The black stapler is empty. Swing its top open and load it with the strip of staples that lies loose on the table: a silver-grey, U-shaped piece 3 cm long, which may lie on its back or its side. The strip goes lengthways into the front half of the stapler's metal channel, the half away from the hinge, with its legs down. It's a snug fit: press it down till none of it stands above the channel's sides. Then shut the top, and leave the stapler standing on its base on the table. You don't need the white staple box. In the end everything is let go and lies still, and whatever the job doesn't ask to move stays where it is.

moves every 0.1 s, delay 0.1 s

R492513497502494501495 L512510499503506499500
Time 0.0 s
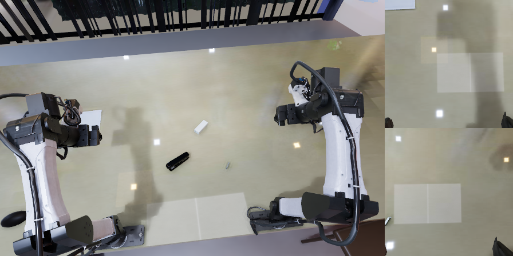C556 R581645354496587550600498510092 L404647335497589546599498510092

R484525494503488503495 L523519498505511498500
R481525491504486503500 L527517497507513498500
R476522489506483504495 L534513496510517497495
R473523490507480504495 L537515497511519497495
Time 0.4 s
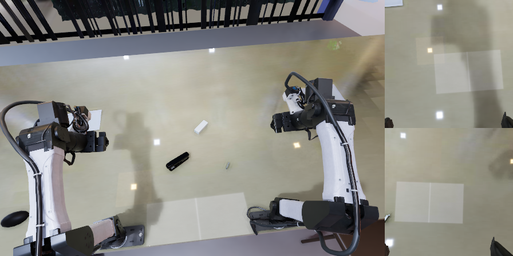C556 R578654353492586550599500516086 L408655334502588547600496503091

R474522490506481504500 L535515497509518496500
R473524490506480504495 L535516497509518496500
R472526491507479505495 L537517498510519496500
R474523490506481505500 L534514496509517496500
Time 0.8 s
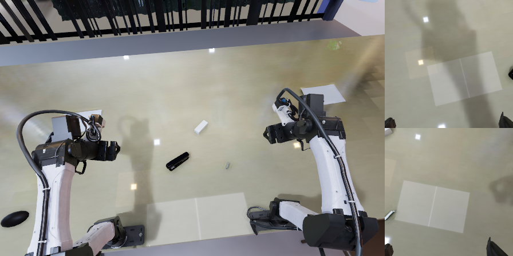C556 R572664351481583552595502532080 L418663333512584553599494486088

R473523490507480505495 L535514496509518496494
R471524490508479505495 L537516497510519496494
R473522490507480504500 L535515496509518496500
R473523490506480505495 L535516495509518496500
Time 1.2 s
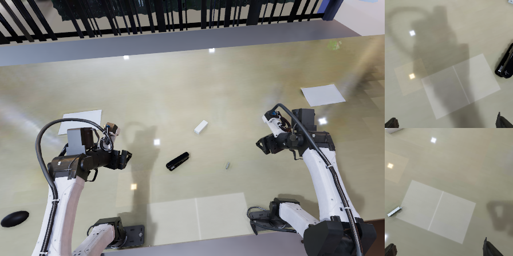C556 R566675348469580552588504548074 L428671332524579557595493469082

R472525490507479505495 L536517496510519496500
R474522490506480505500 L534516495508517496500
R474522489506480505495 L534517495508517496495
R474521490508480505495 L535518497509518495495
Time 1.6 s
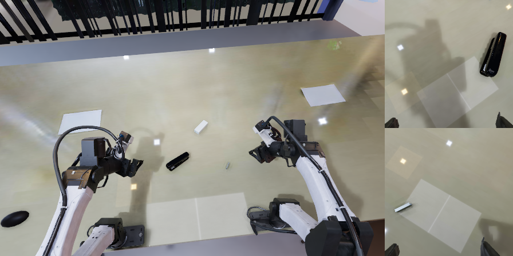C556 R559685346457576548578505562068 L437679332536574558588494453081

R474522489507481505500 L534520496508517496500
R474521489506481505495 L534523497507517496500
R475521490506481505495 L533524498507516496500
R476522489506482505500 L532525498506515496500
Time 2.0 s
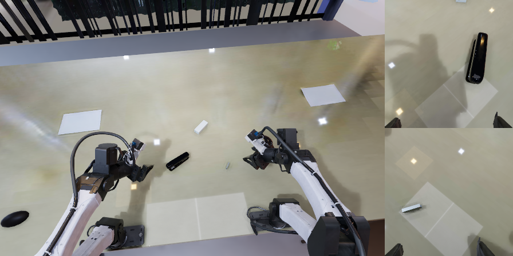C556 R553694344447572545567503574062 L447688332547567557580496440078

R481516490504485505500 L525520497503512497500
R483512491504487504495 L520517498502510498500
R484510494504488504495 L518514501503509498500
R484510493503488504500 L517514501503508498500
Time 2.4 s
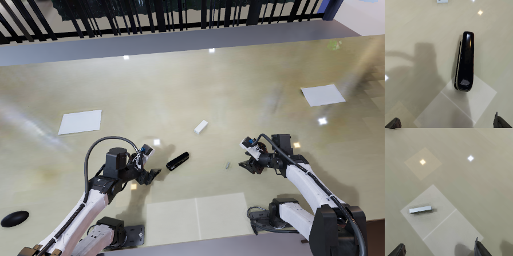C556 R548701342440569541557502582057 L453695333554564555573497432078

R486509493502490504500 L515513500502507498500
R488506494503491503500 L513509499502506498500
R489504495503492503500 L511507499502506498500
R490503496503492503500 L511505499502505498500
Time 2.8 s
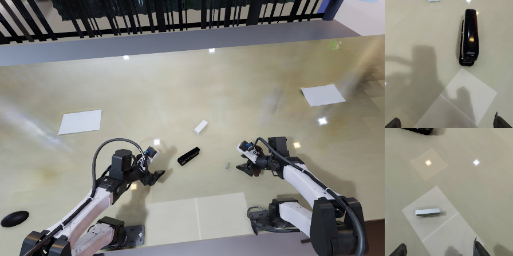C556 R545706341436567537551501586056 L457701334557562554570498428078

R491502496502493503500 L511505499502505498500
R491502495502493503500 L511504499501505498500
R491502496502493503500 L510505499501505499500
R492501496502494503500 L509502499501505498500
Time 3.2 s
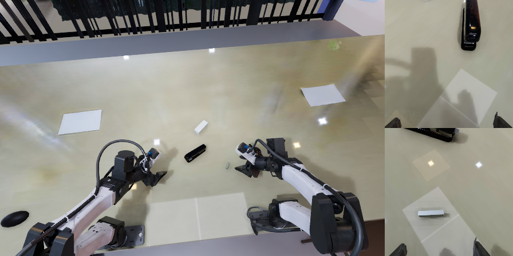C556 R544707341434567535548501588056 L458703334558562553568498427078

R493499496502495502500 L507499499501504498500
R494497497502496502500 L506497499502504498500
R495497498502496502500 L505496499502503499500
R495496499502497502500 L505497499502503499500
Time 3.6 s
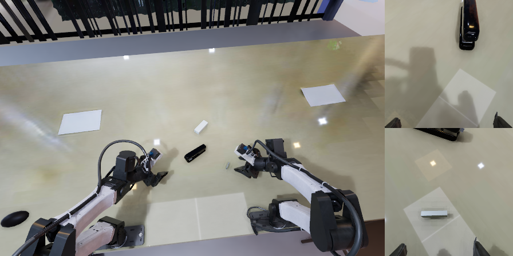C556 R544708340434567534547501588056 L459704334559562552568498426078

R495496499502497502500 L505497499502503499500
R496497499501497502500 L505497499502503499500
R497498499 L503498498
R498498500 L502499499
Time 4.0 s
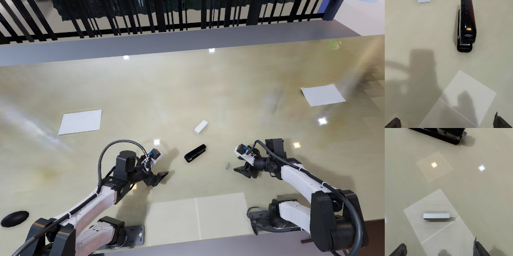C556 R543708340432565533545501589056 L460704334560561552566498425078

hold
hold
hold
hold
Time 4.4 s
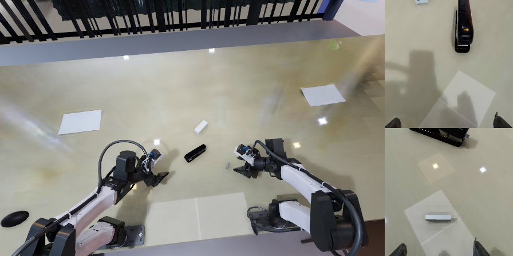C556 R542708340431565533544501590056 L460704334561560551565498424078

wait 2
R493504503503500506500 L510501506501500499500
R485510506506500512500 L521502512502501497500
R480519499503500516500 L526507515500500497500
R479524491497501517500 L526509516499498497500
R485523489493501514500 L526506520500497497500
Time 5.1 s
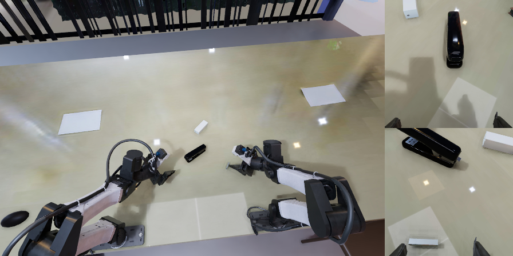C556 R537709345424550541542489590056 L468704336566556550561500421078

R491523488490502510500 L526502523500496496500
R496521490490502505500 L527499526501496496495
R499518491491502503500 L529496529503496496495
R501512494494502502500 L527498528502496496495
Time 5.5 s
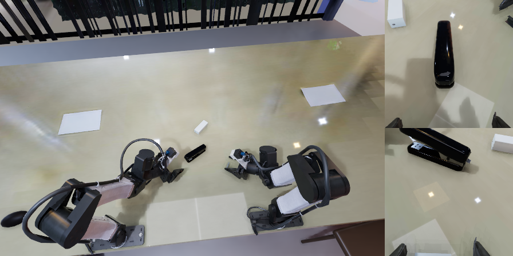C556 R534715344419543540543495590056 L478708340569553550559499419074

R501507495495501501500 L523499526502496497500
R501505495496501501500 L516498522501496497500
R502503496497501500500 L514498520501496498495
R502503497497502500500 L512499519501496498495
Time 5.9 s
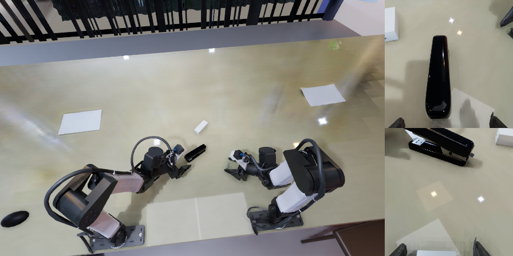C556 R533717343419543539543498590056 L486709345570551550559498419069

R502502497497502500500 L511500519501496498500
R502501498 L507499516501496499500
L506498516501496499495
L507497516502496499495
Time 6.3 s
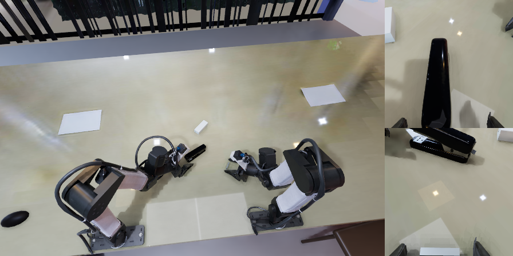C556 R534717342419544539543500590056 L488711346570550550559498419065

L508498517502496499500
L508500516501496499500
L507499516501496499500
L505497514501497499500
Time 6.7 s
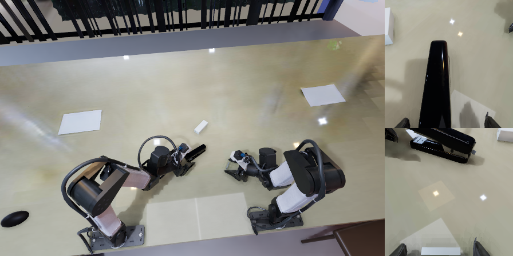C556 R534717342419544539543501590056 L490713348570550551559498419062

L503495513501497499500
L503494512501497499500
L503494512501497499500
L502494512501497499500
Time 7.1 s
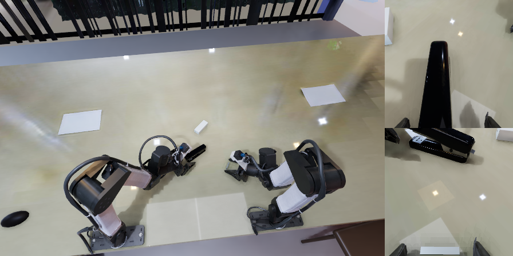C556 R534717342419544539544500590056 L491713349570550551559499420062

L501497509501497499500
L499500505
L499501503
L500498502
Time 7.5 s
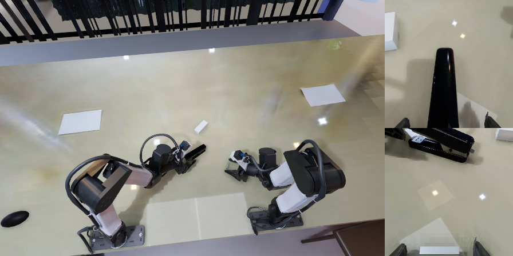C556 R534717342419544539544500590056 L491712351569549553561499421062

L500498502
hold
hold
hold
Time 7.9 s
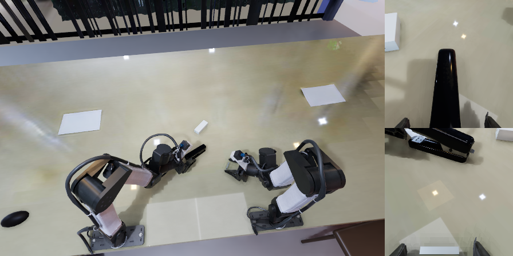C556 R534717342419544539544500590056 L491712351569549553562499421062

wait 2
R500500500500500500495 L500500500500500500495
R500500500500500500495 L500500500500500500495
R500500500500500500490 L500500500500500500490
R500500500500500500490 L500500500500500500490
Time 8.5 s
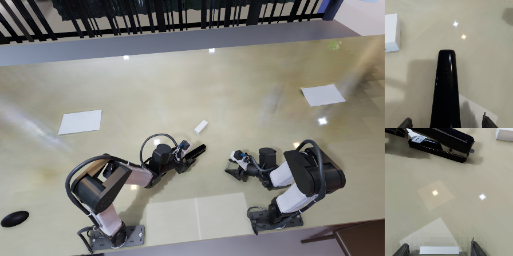C556 R534717342419544539544500590050 L491712351569549553562499421056

R500500500500500500490 L500500500500500500490
R500500500500500500490 L500500500500500500490
R500500500500500500490 L500500500500500500490
R500500500500500500490 L500500500500500500490
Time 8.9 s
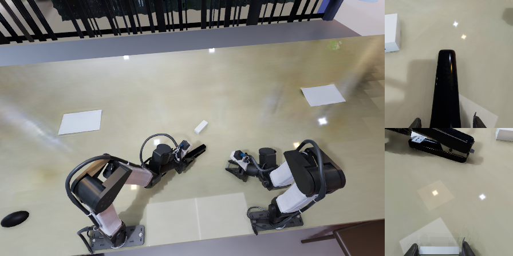C556 R534717342419544539544500590034 L491712351569549553562499421040

R500500500500500500490 L500500500500500500490
R500500500500500500490 L500500500500500500490
R500500500500500500495 L500500500500500500490
R500500500500500500495 L500500500500500500490
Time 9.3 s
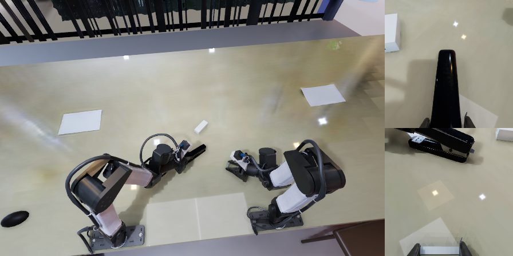C556 R534717342419544539544500590031 L491712351569549553562499421026

R500500500500500500495 L500500500500500500490
R500500500500500500505 L500500500500500500495
L500500500500500500495
R499499500498499497500 L500498499498497502495
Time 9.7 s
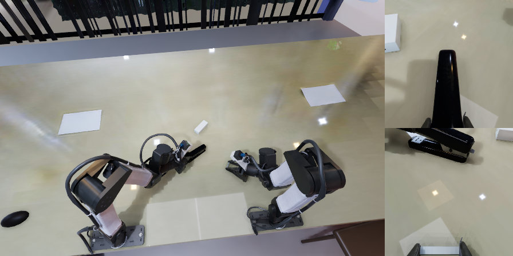C556 R534717342419544539544500590031 L491712351569549553562499421024

R499498500497498494500 L499496498497494504505
R499496503498497490500 L499493496494490506500
R499496506499497488500 L497490494493487508500
R500495509501497486500 L495488494491483509500
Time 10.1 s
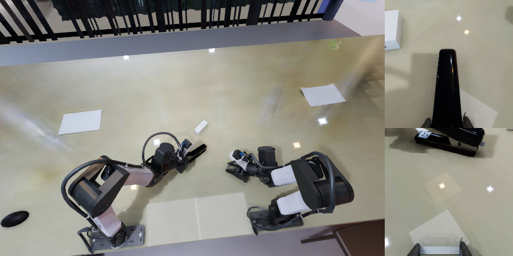C556 R534717340421552533542506591031 L492711351564554554565499424024

R500495511501496485500 L493487495491479509500
R500494512501496483500 L492485497490477509500
R499494514502495483500 L492485499490475508500
R499493514503495482500 L491484502491474507500
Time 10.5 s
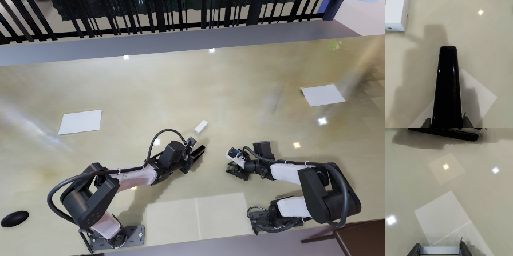C556 R534717339429566524539508592031 L492708348547569555577498436024

R499493515503495482500 L490484503491473506500
R499492515502495482500 L490484504491472505500
R499492516502495481500 L493484506491473504500
R498494515501494480500 L495485507492473503500
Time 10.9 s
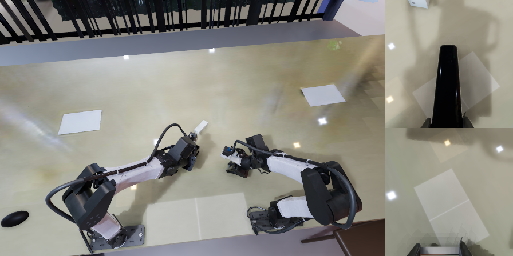C556 R534716339442580517535506593031 L490704346526582552590500456024

R498495515500494480500 L495485508492473502500
R498496515500494480500 L495485508492474501500
R498497515501494480500 L496485508491474500500
R498497514501494479500 L495487508491474499500
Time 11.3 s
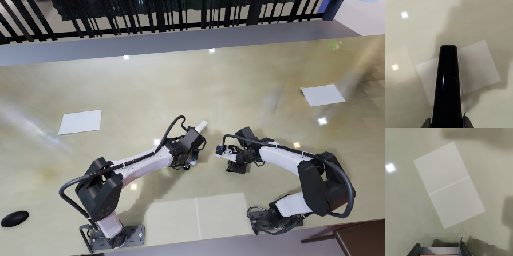C556 R534715339460591508530505595031 L488701347508590544598502479024

R498498513500494479500 L494487508491474498500
R498498514500494479500 L492489508491474497500
R498499514501495480500 L490490509490474497500
R498499514501495480500 L488491509489474496500
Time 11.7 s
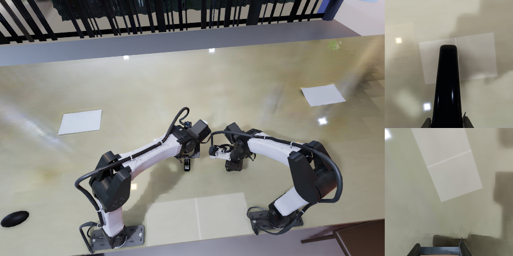C556 R534714340481598500524504597031 L487698347497595532600503502024

R497500513501496480500 L488492508488474495500
R497501513501496480500 L487492507488474494500
R497501512501496481500 L486493506487475493500
R497501512502496482500 L485494505487476492500
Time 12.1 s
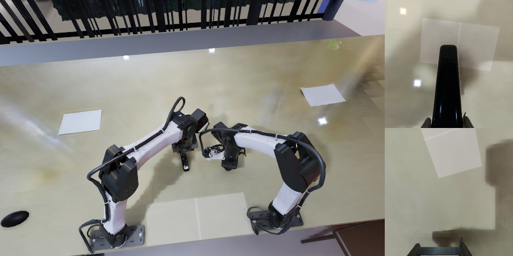C556 R534714340505600495518504598031 L483695350493599515595503530024

R497502512502496482500 L485495504486476492500
R496503511502496483500 L484496503486477491500
R496503511502497483500 L484497502486477490500
R496503511502497485500 L483497500486478489500
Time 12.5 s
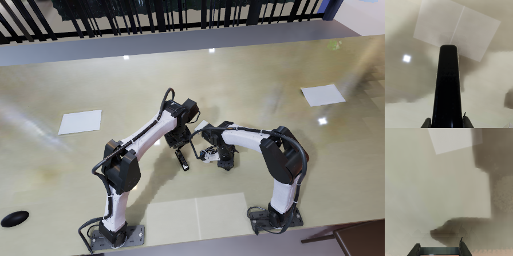C556 R534714340524597493514504599031 L478693352499600500586501552024

R496503511503497486500 L482497499485478488500
R496504510503497486500 L482498498484480486500
R496505509502496486500 L482498498484480485500
R496506509503497490500 L484499497485483485500
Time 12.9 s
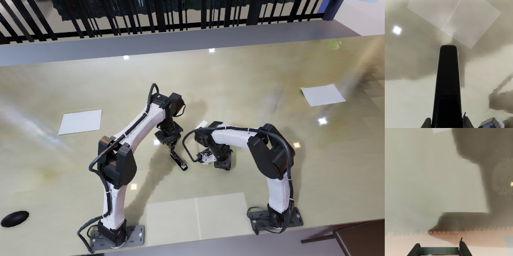C556 R534715341537593493511503599031 L472692353509599489574501567024

R496506509503498495500 L487499496486486485500
R496504508503499497500 L490500494488489487500
R495504507 L492502492488491488500
R495504507 L496503490490495492500
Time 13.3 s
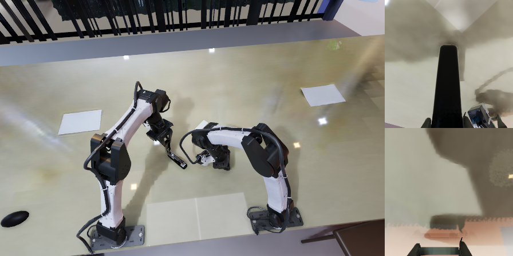C556 R534716342543590494510502599031 L467691356526595482562498578024

R495504506 L498504489492497495500
R495503506501499499525 L500505489493499497500
R494503506501499500525 L499505489494499497500
R496503504501499500513 L499504490494500498500
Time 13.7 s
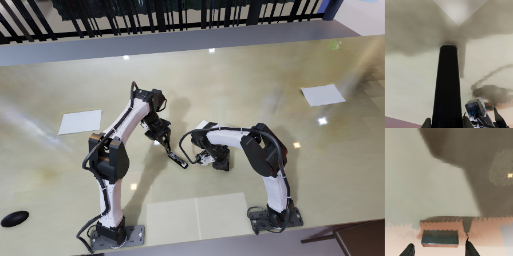C556 R534716342543590494510501599049 L467691355529594480561498580024

R498502503 L498504490494500498500
R498501502 L498502493496500499500
R498501502 L498503496
R499496501 L499502497
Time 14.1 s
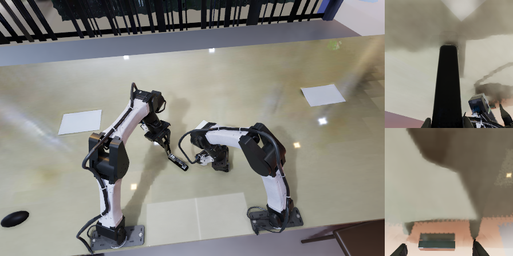C556 R533717343543590495510501600055 L467692354531592477560500580024

R499490501 L499501498
R500484499503504502500
R500480498506507505500
R500481497510512509500
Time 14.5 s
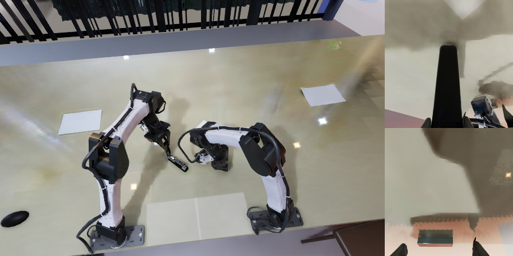C556 R533715343543590495511500599055 L466692353531592476560501580024

R501481495513516512500
R503487491513519512500
R505492489512520512500
R505495488512521513495
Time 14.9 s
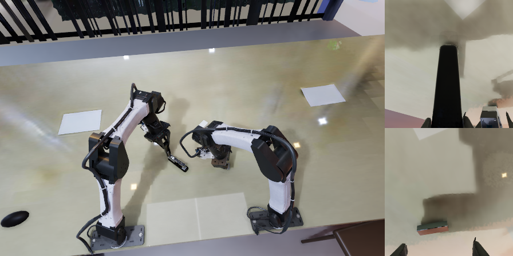C556 R532711344534594505524486596055 L466692353531592476560501580024

R505494488512521513495
R504494487512521514495
R503495488512521514500
R504495487512521513500
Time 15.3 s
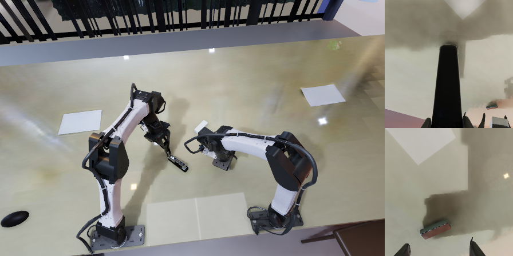C556 R532710342521596517547475585049 L466692353531592476560501580024

R504496488512521513500
R505496489512521513500
R507496490513521513500
R508496491513521512495
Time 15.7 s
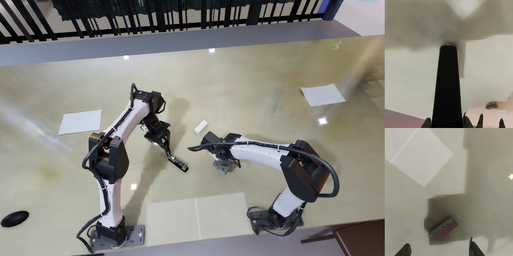C556 R531709340512596526563473572049 L466692353531592476560501580024

R508496492513521512495
R508497493514522512500
R509497494514522512500
R510497494514522512500
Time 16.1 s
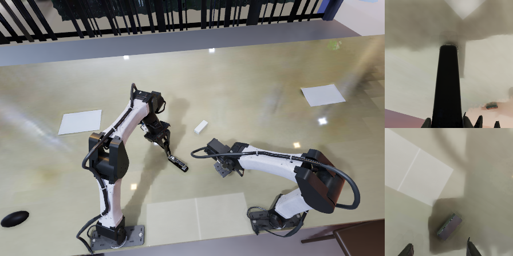C556 R531708338505592538579473555044 L466692353531592476560501580024

R510497495515523512500
R511497495515523512495
R511497496515523512495
R512496498515523512500
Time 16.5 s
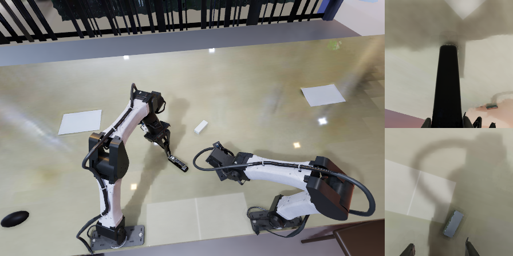C556 R531708336502586551591478535041 L466692353531592476560501580024

R512496498516523513500
R512496498516524513500
R512495498517524513500
R512495499517524514495
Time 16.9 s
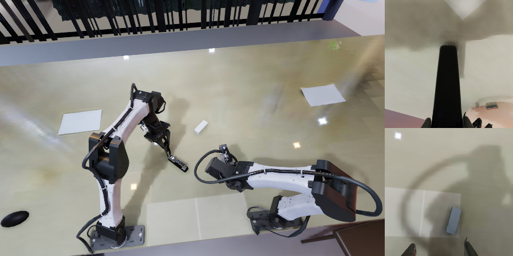C556 R531707334503578562598485514040 L466692353531592476560501580024

R513495500518524514495
R513497501513518510500
R513499503509512506500
R512501503505508502500
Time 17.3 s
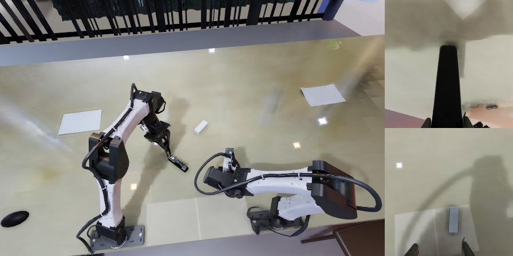C556 R531706333505569572600497495035 L466692353531592476560501580024

R511502501503504500500
R510503500502503499500
R510503499502502498500
R508502500
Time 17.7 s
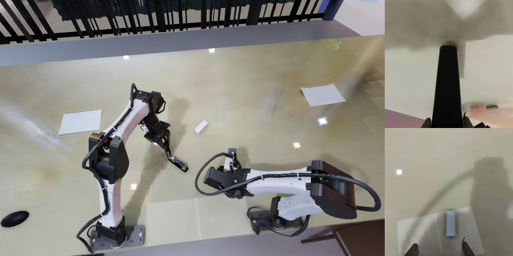C556 R532706334507567573600499491035 L466692353531592476560501580024

R505501500
R503500500
hold
hold
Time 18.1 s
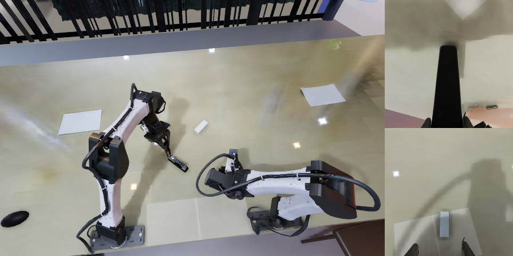C556 R533706334509566574599498490035 L466692353531592476560501580024

hold
hold
hold
hold
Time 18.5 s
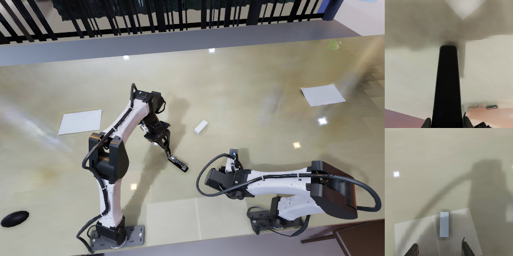C556 R534706334509566574599498490035 L466692353531592476560501580024

hold
R501508507
R502515513
R505517514
R507520511497498495500
R505520508496498495500
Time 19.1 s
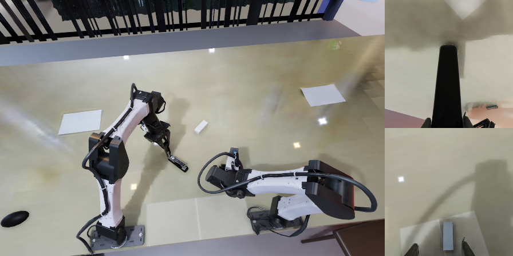C556 R533709338507564576599503488035 L466692353531592476560501580024

R504519506496498495500
R503517505496498496500
R502515504496498497500
R502515502496498497500
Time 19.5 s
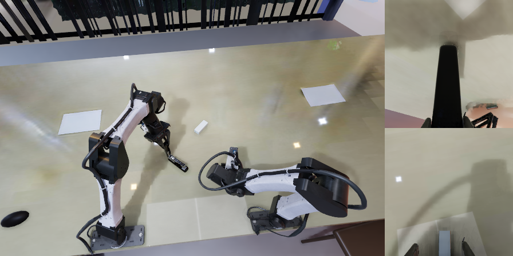C556 R534712340508564576599502488035 L466692353531592476560501580024

R502516500496498497500
R502516500496498497500
R501514500496499498500
R501511499497499498500
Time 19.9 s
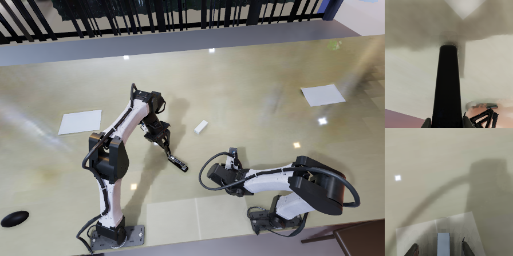C556 R534715341508565576599500489035 L466692353531592476560501580024

R501508499497499498500
R501507499497499498500
R500507500497499499500
R500507500497499499500
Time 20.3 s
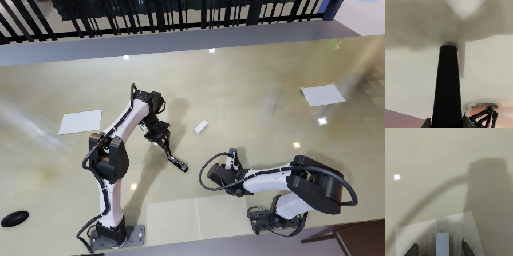C556 R535716341508565576599500489035 L466692353531592476560501580024

R500505500
R500503499
hold
hold
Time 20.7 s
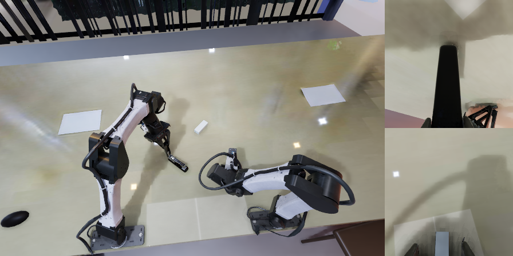C556 R535717341508567574600499490035 L466692353531592476560501580024

hold
hold
hold
R501500501500500500495
R500500501500500500495
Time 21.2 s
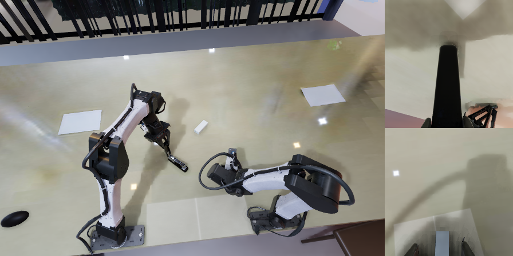C556 R535717340508567574600499490034 L466692353531592476560501580024

R500500500500500500490
R500500500500500500490
R499500500500500500490
R499500500500500500490
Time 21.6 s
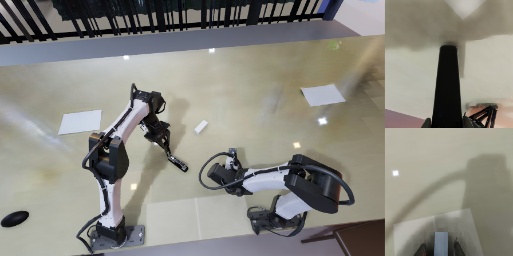C556 R535717341508567574600499490021 L466692353531592476560501580024

R499500500500500500491
R499499500500500500493
R499499500500500500494
R499499500501500500495
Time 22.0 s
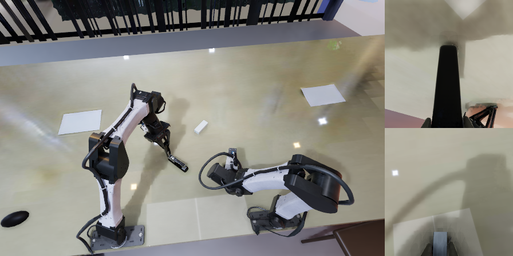C556 R535717341508567574600498490012 L466692353531592476560501580024

R499499500500500500495
R499493500500500500505
R499487500
R493471501500493501500
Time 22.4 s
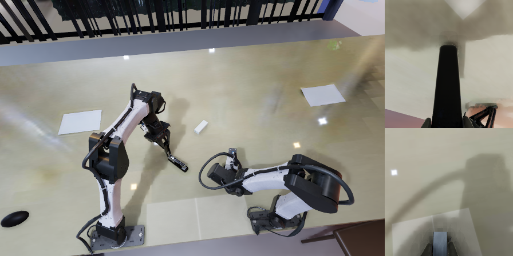C556 R536717340510568573599496490012 L466692353531592476560501580024

R484457502500485503500
R467457504501478505500
R457468503499475503500
R453482499497473499500
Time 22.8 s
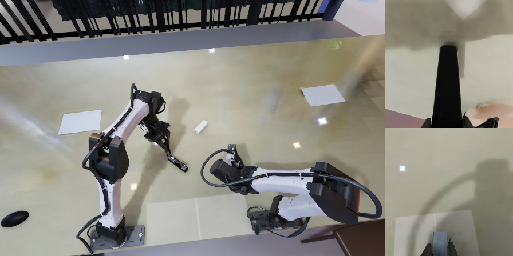C556 R531707340497568573600497506012 L466692353531592476560501580024

R449485497497472499500
R447487496497471499500
R445488494497470499500
R444488494497470500500
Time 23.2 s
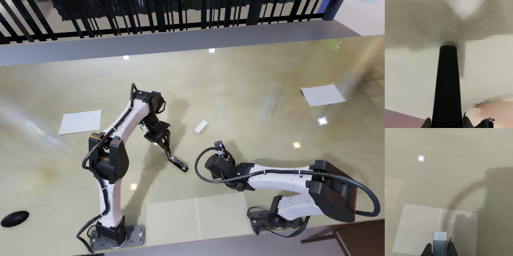C556 R520705341483571568596496527012 L466692353531592476560501580024

R443487493497469500500
R443487492498469500500
R443486491498469501500
R443487491498469501500
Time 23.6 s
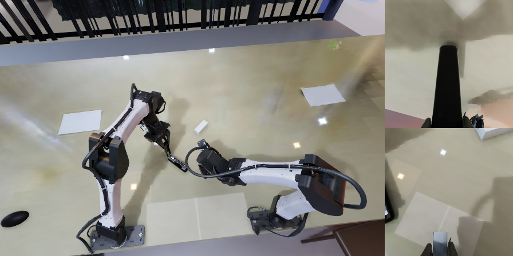C556 R505703341467574559585496552012 L466692353531592476560501580024

R445487491497470501500
R456488492498477502500
R463493496499482502500
R468498499499486502500
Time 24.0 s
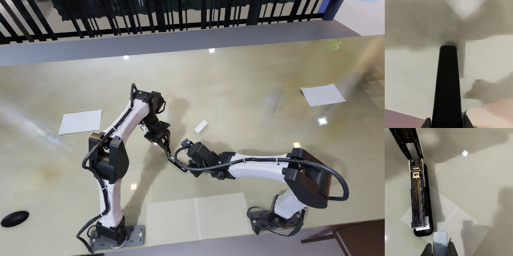C556 R491702340455576547570497571012 L466692353531592476560501580024

R470499502499488502500
R474496502500491503500
R477494503500493504500
R481495504501495504500
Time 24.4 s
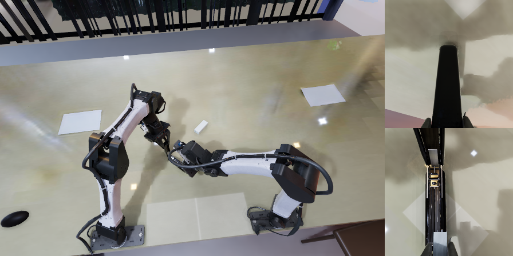C556 R485704340452577541563498577012 L466692353531592476560501580024

R483496505501497504500
R484496506500497503500
R484495506500498503500
R485495507501498504500
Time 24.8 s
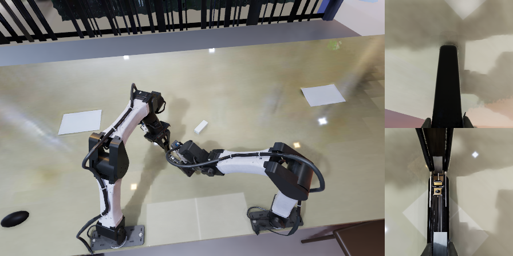C556 R482706342451577541562497579012 L466692353531592476560501580024

R487495506501498504500
R489494505500498503500
R491493504500499503500
R491491504500499504500
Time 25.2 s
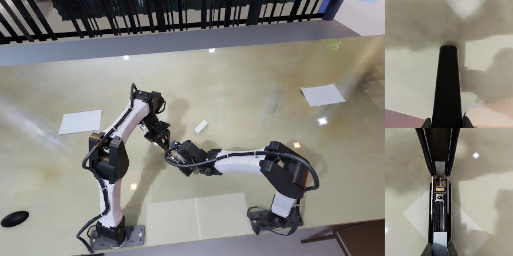C556 R481707342451577541561497579012 L466692353531592476560501580024

R492492504500499503500
R492492504500499503500
R492492504500499503500
R494494502
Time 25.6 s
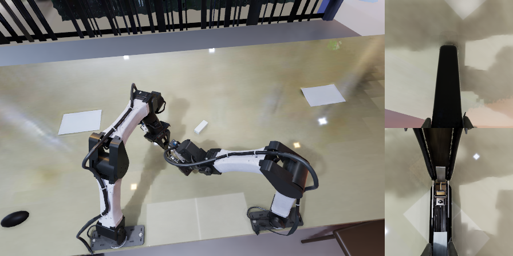C556 R480706343450576541561498579012 L466692353531592476560501580024

R497497501
R498498501
R499499501
hold
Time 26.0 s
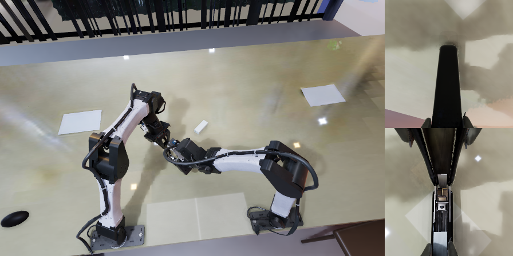C556 R479705343449576540561499579012 L466692353531592476560501580024

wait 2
R501502500
R502504500
R503507499
R505510498
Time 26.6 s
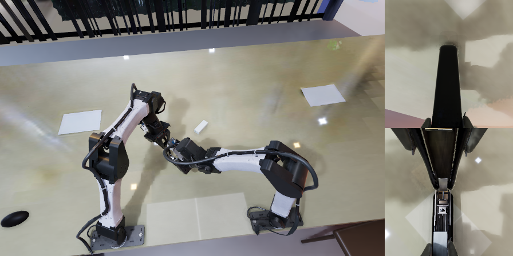C556 R478704344447575541561499579012 L466692353531592476560501580024

R506511497
R508512496
R508512496
R508512496
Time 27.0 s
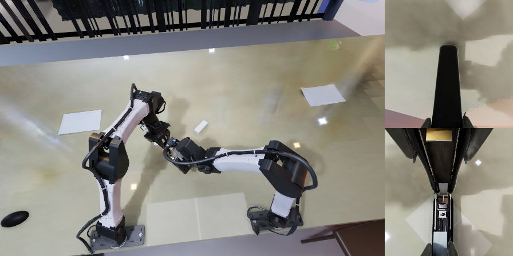C556 R477704344447574541561500579012 L466692353531592476560501580024

R508512496
R508512496
R507510496
R505507497
R503503499
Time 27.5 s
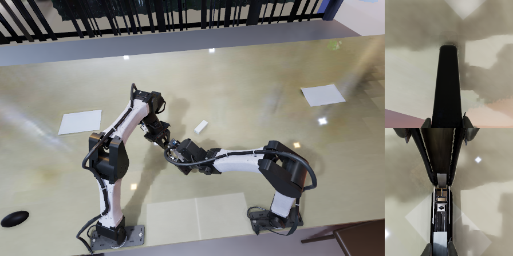C556 R479707343448576540561499579012 L466692353531592476560501580024

hold
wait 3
R499500500
R499501500
R499502500
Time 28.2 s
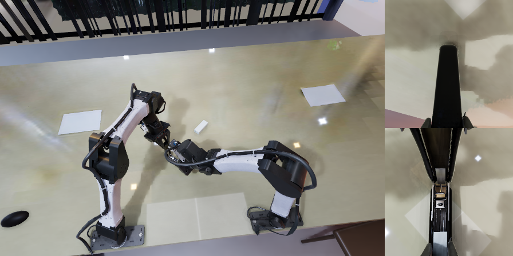C556 R480707343449576540561499579012 L466692353531592476560501580024

R499503499
R500504499
R500505499
R500504499
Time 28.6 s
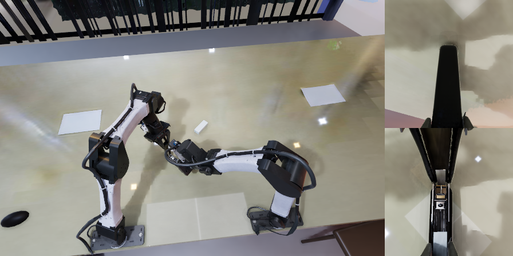C556 R479708343448575540561499579012 L466692353531592476560501580024

R500505499
R500503499
R500503499
R500502499
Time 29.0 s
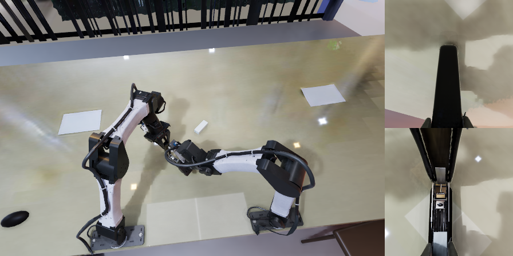C556 R479708343448575540561499579012 L466692353531592476560501580024

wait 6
R499500499
hold
hold
R499500499
R498500498
R498500499
hold
R499501500
R500501500
hold
hold
hold
hold
R500501500500500500522
R500501500500500500522
R500501500500500500513
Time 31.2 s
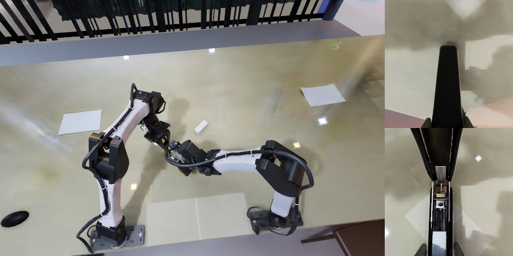C556 R479709343449576540561499579027 L466692353531592476560501580024

hold
R499498500
hold
R500495501
R500493501
R499490500
R499487500
R497485501
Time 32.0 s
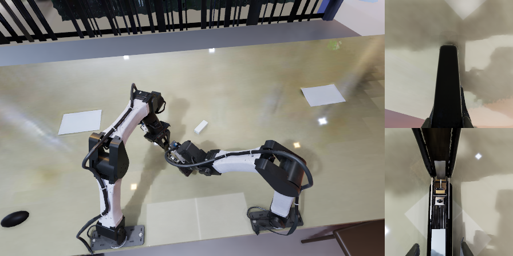C556 R480710343450577539561499579034 L466692353531592476560501580024

R496484503502500503500
R494483503502500504500
R494483503502500504500
R494483503502500504500
R495483503502500504500
R495483503502500504500
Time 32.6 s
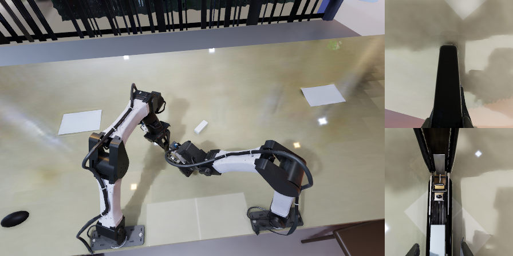C556 R481710342451578539561499580034 L466692353531592476560501580024

R495485503502500503500
R495490502
R497495502
hold
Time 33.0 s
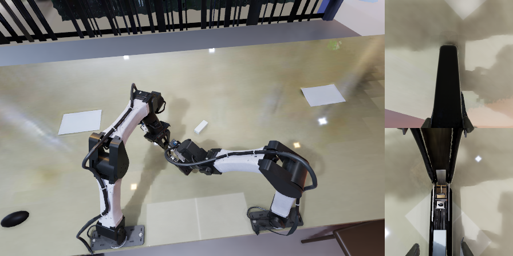C556 R479707343448575540561499579034 L466692353531592476560501580024

hold
hold
R500500500500500500466
R500500500500500500466
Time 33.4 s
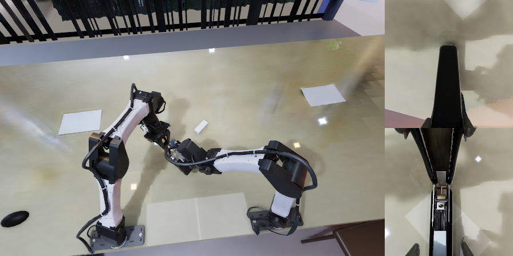C556 R479706343448576540561499579022 L466692353531592476560501580024

R500500500500500500490
hold
R499500500
hold
R499502500
R500505500
R500506500
R500508500
R501510500
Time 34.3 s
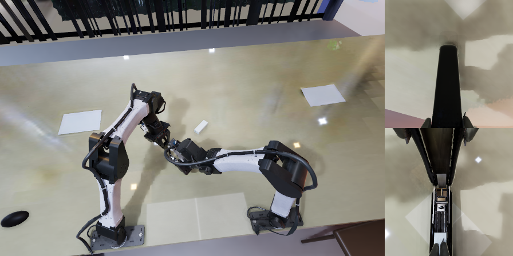C556 R479706344448575540561499579000 L466692353531592476560501580024

R502513499
R503516498
R504518497498500497500
R505520497498500496500
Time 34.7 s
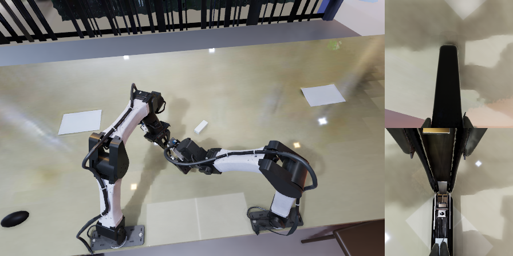C556 R478705344446573541561500579000 L466692353531592476560501580024

R506520497498500496500
R506520497498500496500
R506520497498500496500
R506520496498500496500
R506519496498500496500
R506515497498500497500
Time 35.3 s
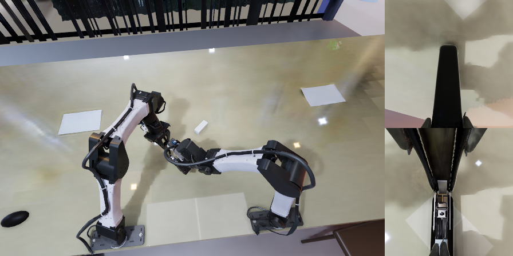C556 R478707344447574541561500579000 L466692353531592476560501580024

R503508498
R504507498
R503507498
R503506498
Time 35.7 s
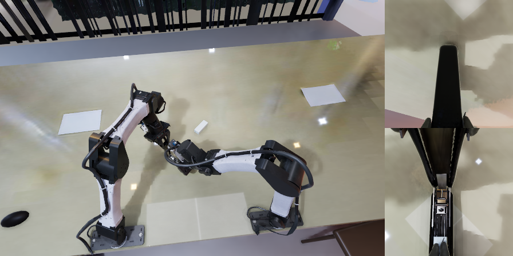C556 R478708344447574541561500579000 L466692353530592476560501580024

R503506498
R503506498
R503505498
R503505498
R503505498
R502504499
R502504499
R502503499
R502503499
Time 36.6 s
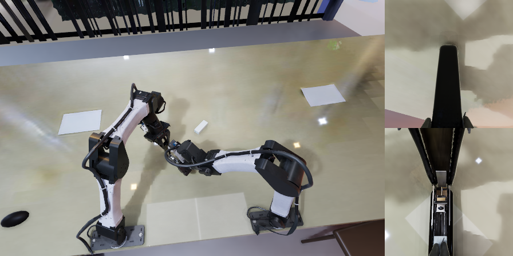C556 R479709344447575541561500579000 L466692353530592476560501580024

R501502499
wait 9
R500492500
R501485500
R512475498499503500500
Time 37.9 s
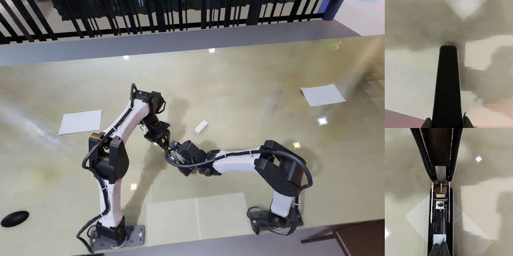C556 R479710343448576540561499580000 L466692353530592476560501580024

R523467496499505500500
R521465498500505502500
R523463505501508504514 L501500499502500502500
R528462510501510505507 L503499498504501504500
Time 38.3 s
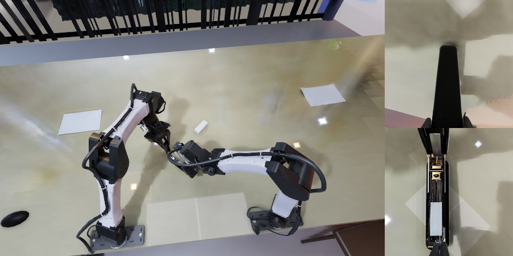C556 R489708338457583535562499578004 L466692353531592475560501580024

R529458514502512506500 L505498496504501505500
R530457517502513507500 L507495496506501507500
R532461518502513505505 L509495494508502509500
R534465518502513504505 L510495494510503510500
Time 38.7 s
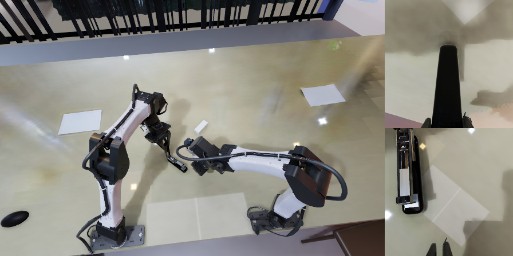C556 R500703339464586535570500571005 L467693352526594477561503579024

R534466518502513505508 L511496493511503512500
R535466518502513505506 L511496492512504513500
R535466517502513504500 L511496491512504513500
R534467516501513504506 L510497491512504513500
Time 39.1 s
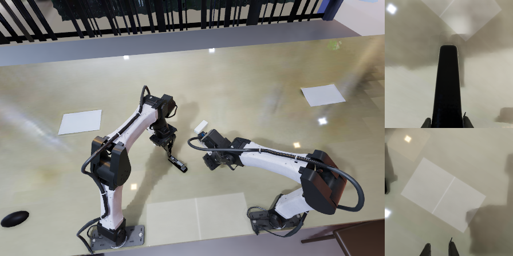C556 R516699342475590535581499559014 L470694350511599487565502576024

R533466517502512504506 L509497491513504513500
R531464519503512506500 L508497492513504513500
R529461521504512506505 L508498492513504512500
R529459522505511506505 L507499492514504512500
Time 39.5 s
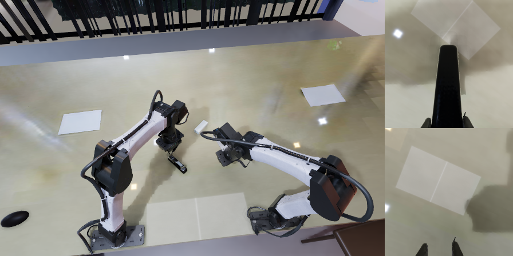C556 R530698343485594530588498548020 L473695348499600497569503572024

R528459523506510505500 L507499493514505512500
R529459523507509505506 L507500492514505512500
R530460523507509504506 L506501493515505511500
R531461523507509503500 L506501493515505511500
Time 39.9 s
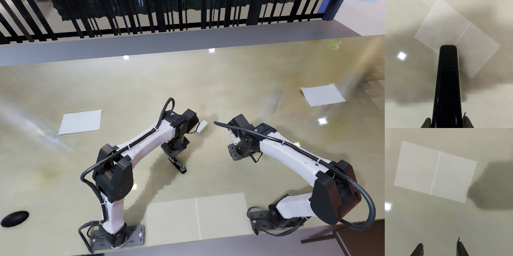C556 R543695345492596526594498535028 L475697346486598511574503568024

R517464521509505504500 L506503492517506512500
R504469518511501505500 L506505491519507513500
R497472515511498505500 L505506490520508514500
R497473514511498505500 L504507490521508514500
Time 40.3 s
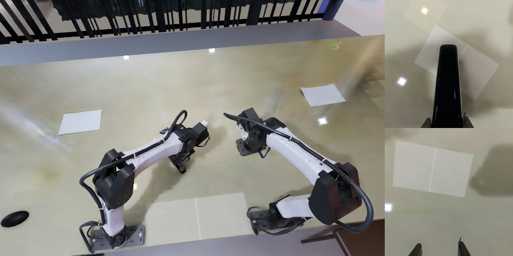C556 R550692347495597524596498528029 L477700343475592529579502561024

R497473514511499505500 L503508490522508514500
R496473514511499505500 L503509490522507514500
R497477512509499504500 L502509492521506513500
R498486508506499502500 L501508494520505511500
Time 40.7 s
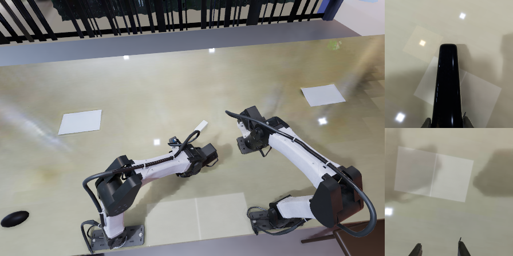C556 R549687349492595530596499529029 L479706340466578553585502553024

R499494504 L499506497518504510500
R499499502 L498505498516503509500
L498505499515503509500
L499504499514502508500
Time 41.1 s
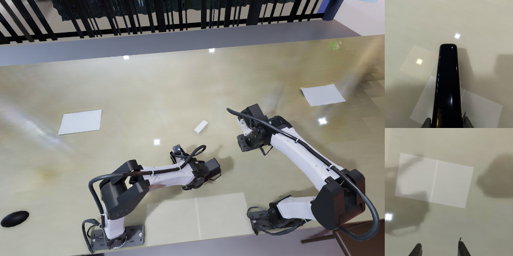C556 R549686350491594532596499530029 L479709338464568563587501549024

L499503500512502507500
L499503500512502506500
L499503500513502507500
L500502499511502506500
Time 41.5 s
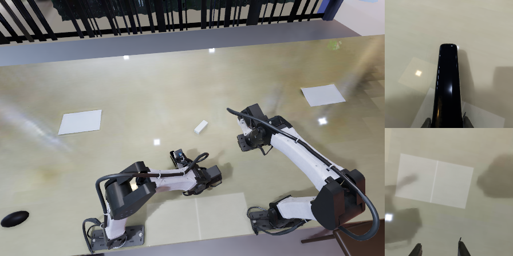C556 R549686350491594533596499530029 L479711338461559571588501548024

L500500500508501504500
L500499500506501502500
L500499500505501502500
L500499500504501502500
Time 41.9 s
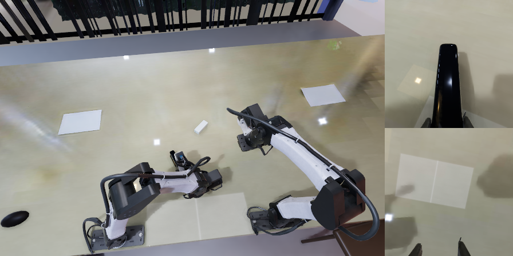C556 R549686350491594533596499530029 L479712338460555573588501547024

L500499499503501502500
L501499499503501502532
L501499499502500501532
L500500500501500500517
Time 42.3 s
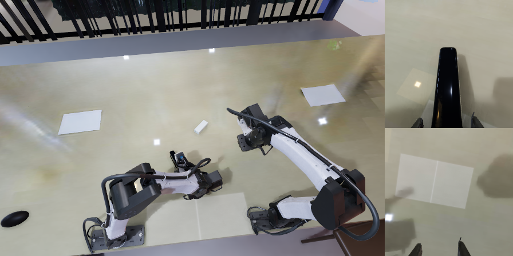C556 R549686350491594533596499530029 L479711339460552575588501547047

L500501499
hold
hold
L503491494498500499500
L506480488497500499500
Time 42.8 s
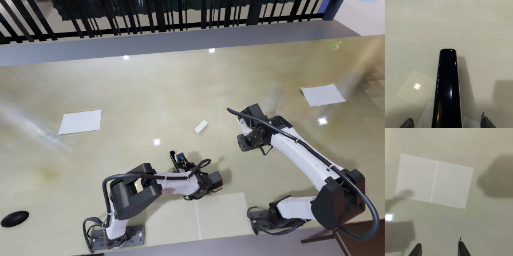C556 R549686350491594533596499530029 L478711338459551576588502547055

L512471486492500493500
L520463489488499485500
L520461490484498480500
L519463489481498479500
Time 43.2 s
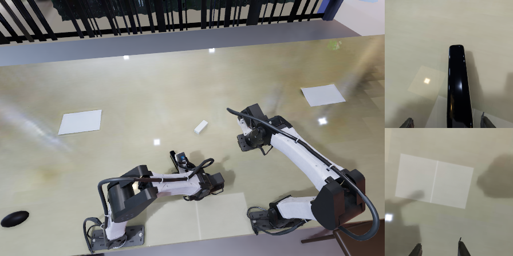C556 R549686350491594533596499530029 L479705333459558570588507546055

L517468487479499481500
L515470487477500482500
L511477493484500486500
L509483497490500488500
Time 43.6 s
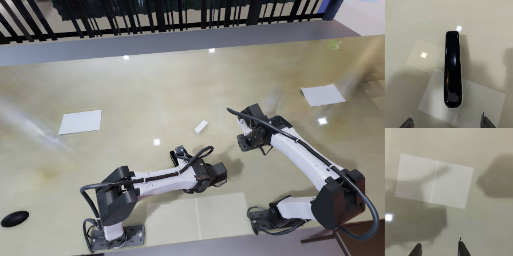C556 R549686350491594533596499530029 L483697329466575557588504547055

L506488499495500492500
L504488501497500494500
L503486503498500494500
L503486503499500494500
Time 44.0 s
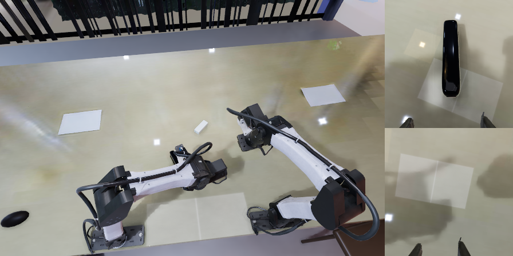C556 R549686350491594533596499530029 L484697327469580552589504546055

L503487503500500495500
L502491502500500497500
L501496501
hold
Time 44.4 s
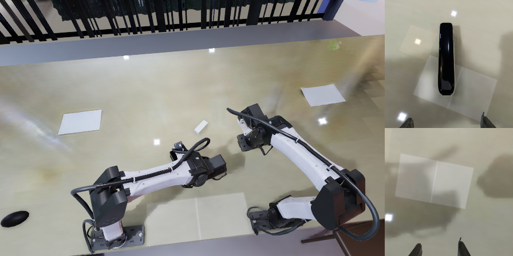C556 R549686350491594533596499530029 L485693328473581552589500546055

hold
hold
hold
hold
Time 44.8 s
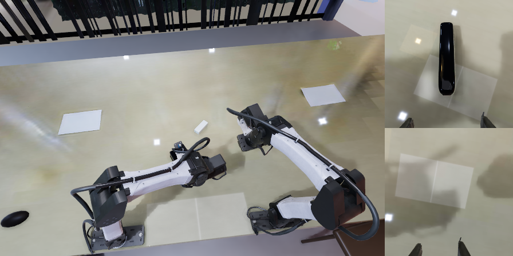C556 R549686350491594532596499530029 L485693328473582551589500546055

hold
hold
hold
hold
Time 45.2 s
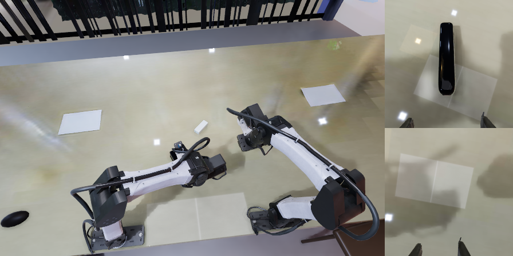C556 R549686350491594532596499530029 L485693328473582551589500546055

hold
hold
hold
hold
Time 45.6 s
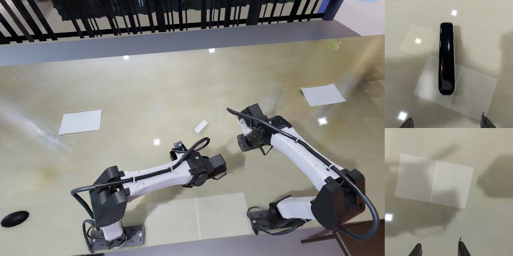C556 R549686350491594532596499530029 L485693328473582551589500546055

done
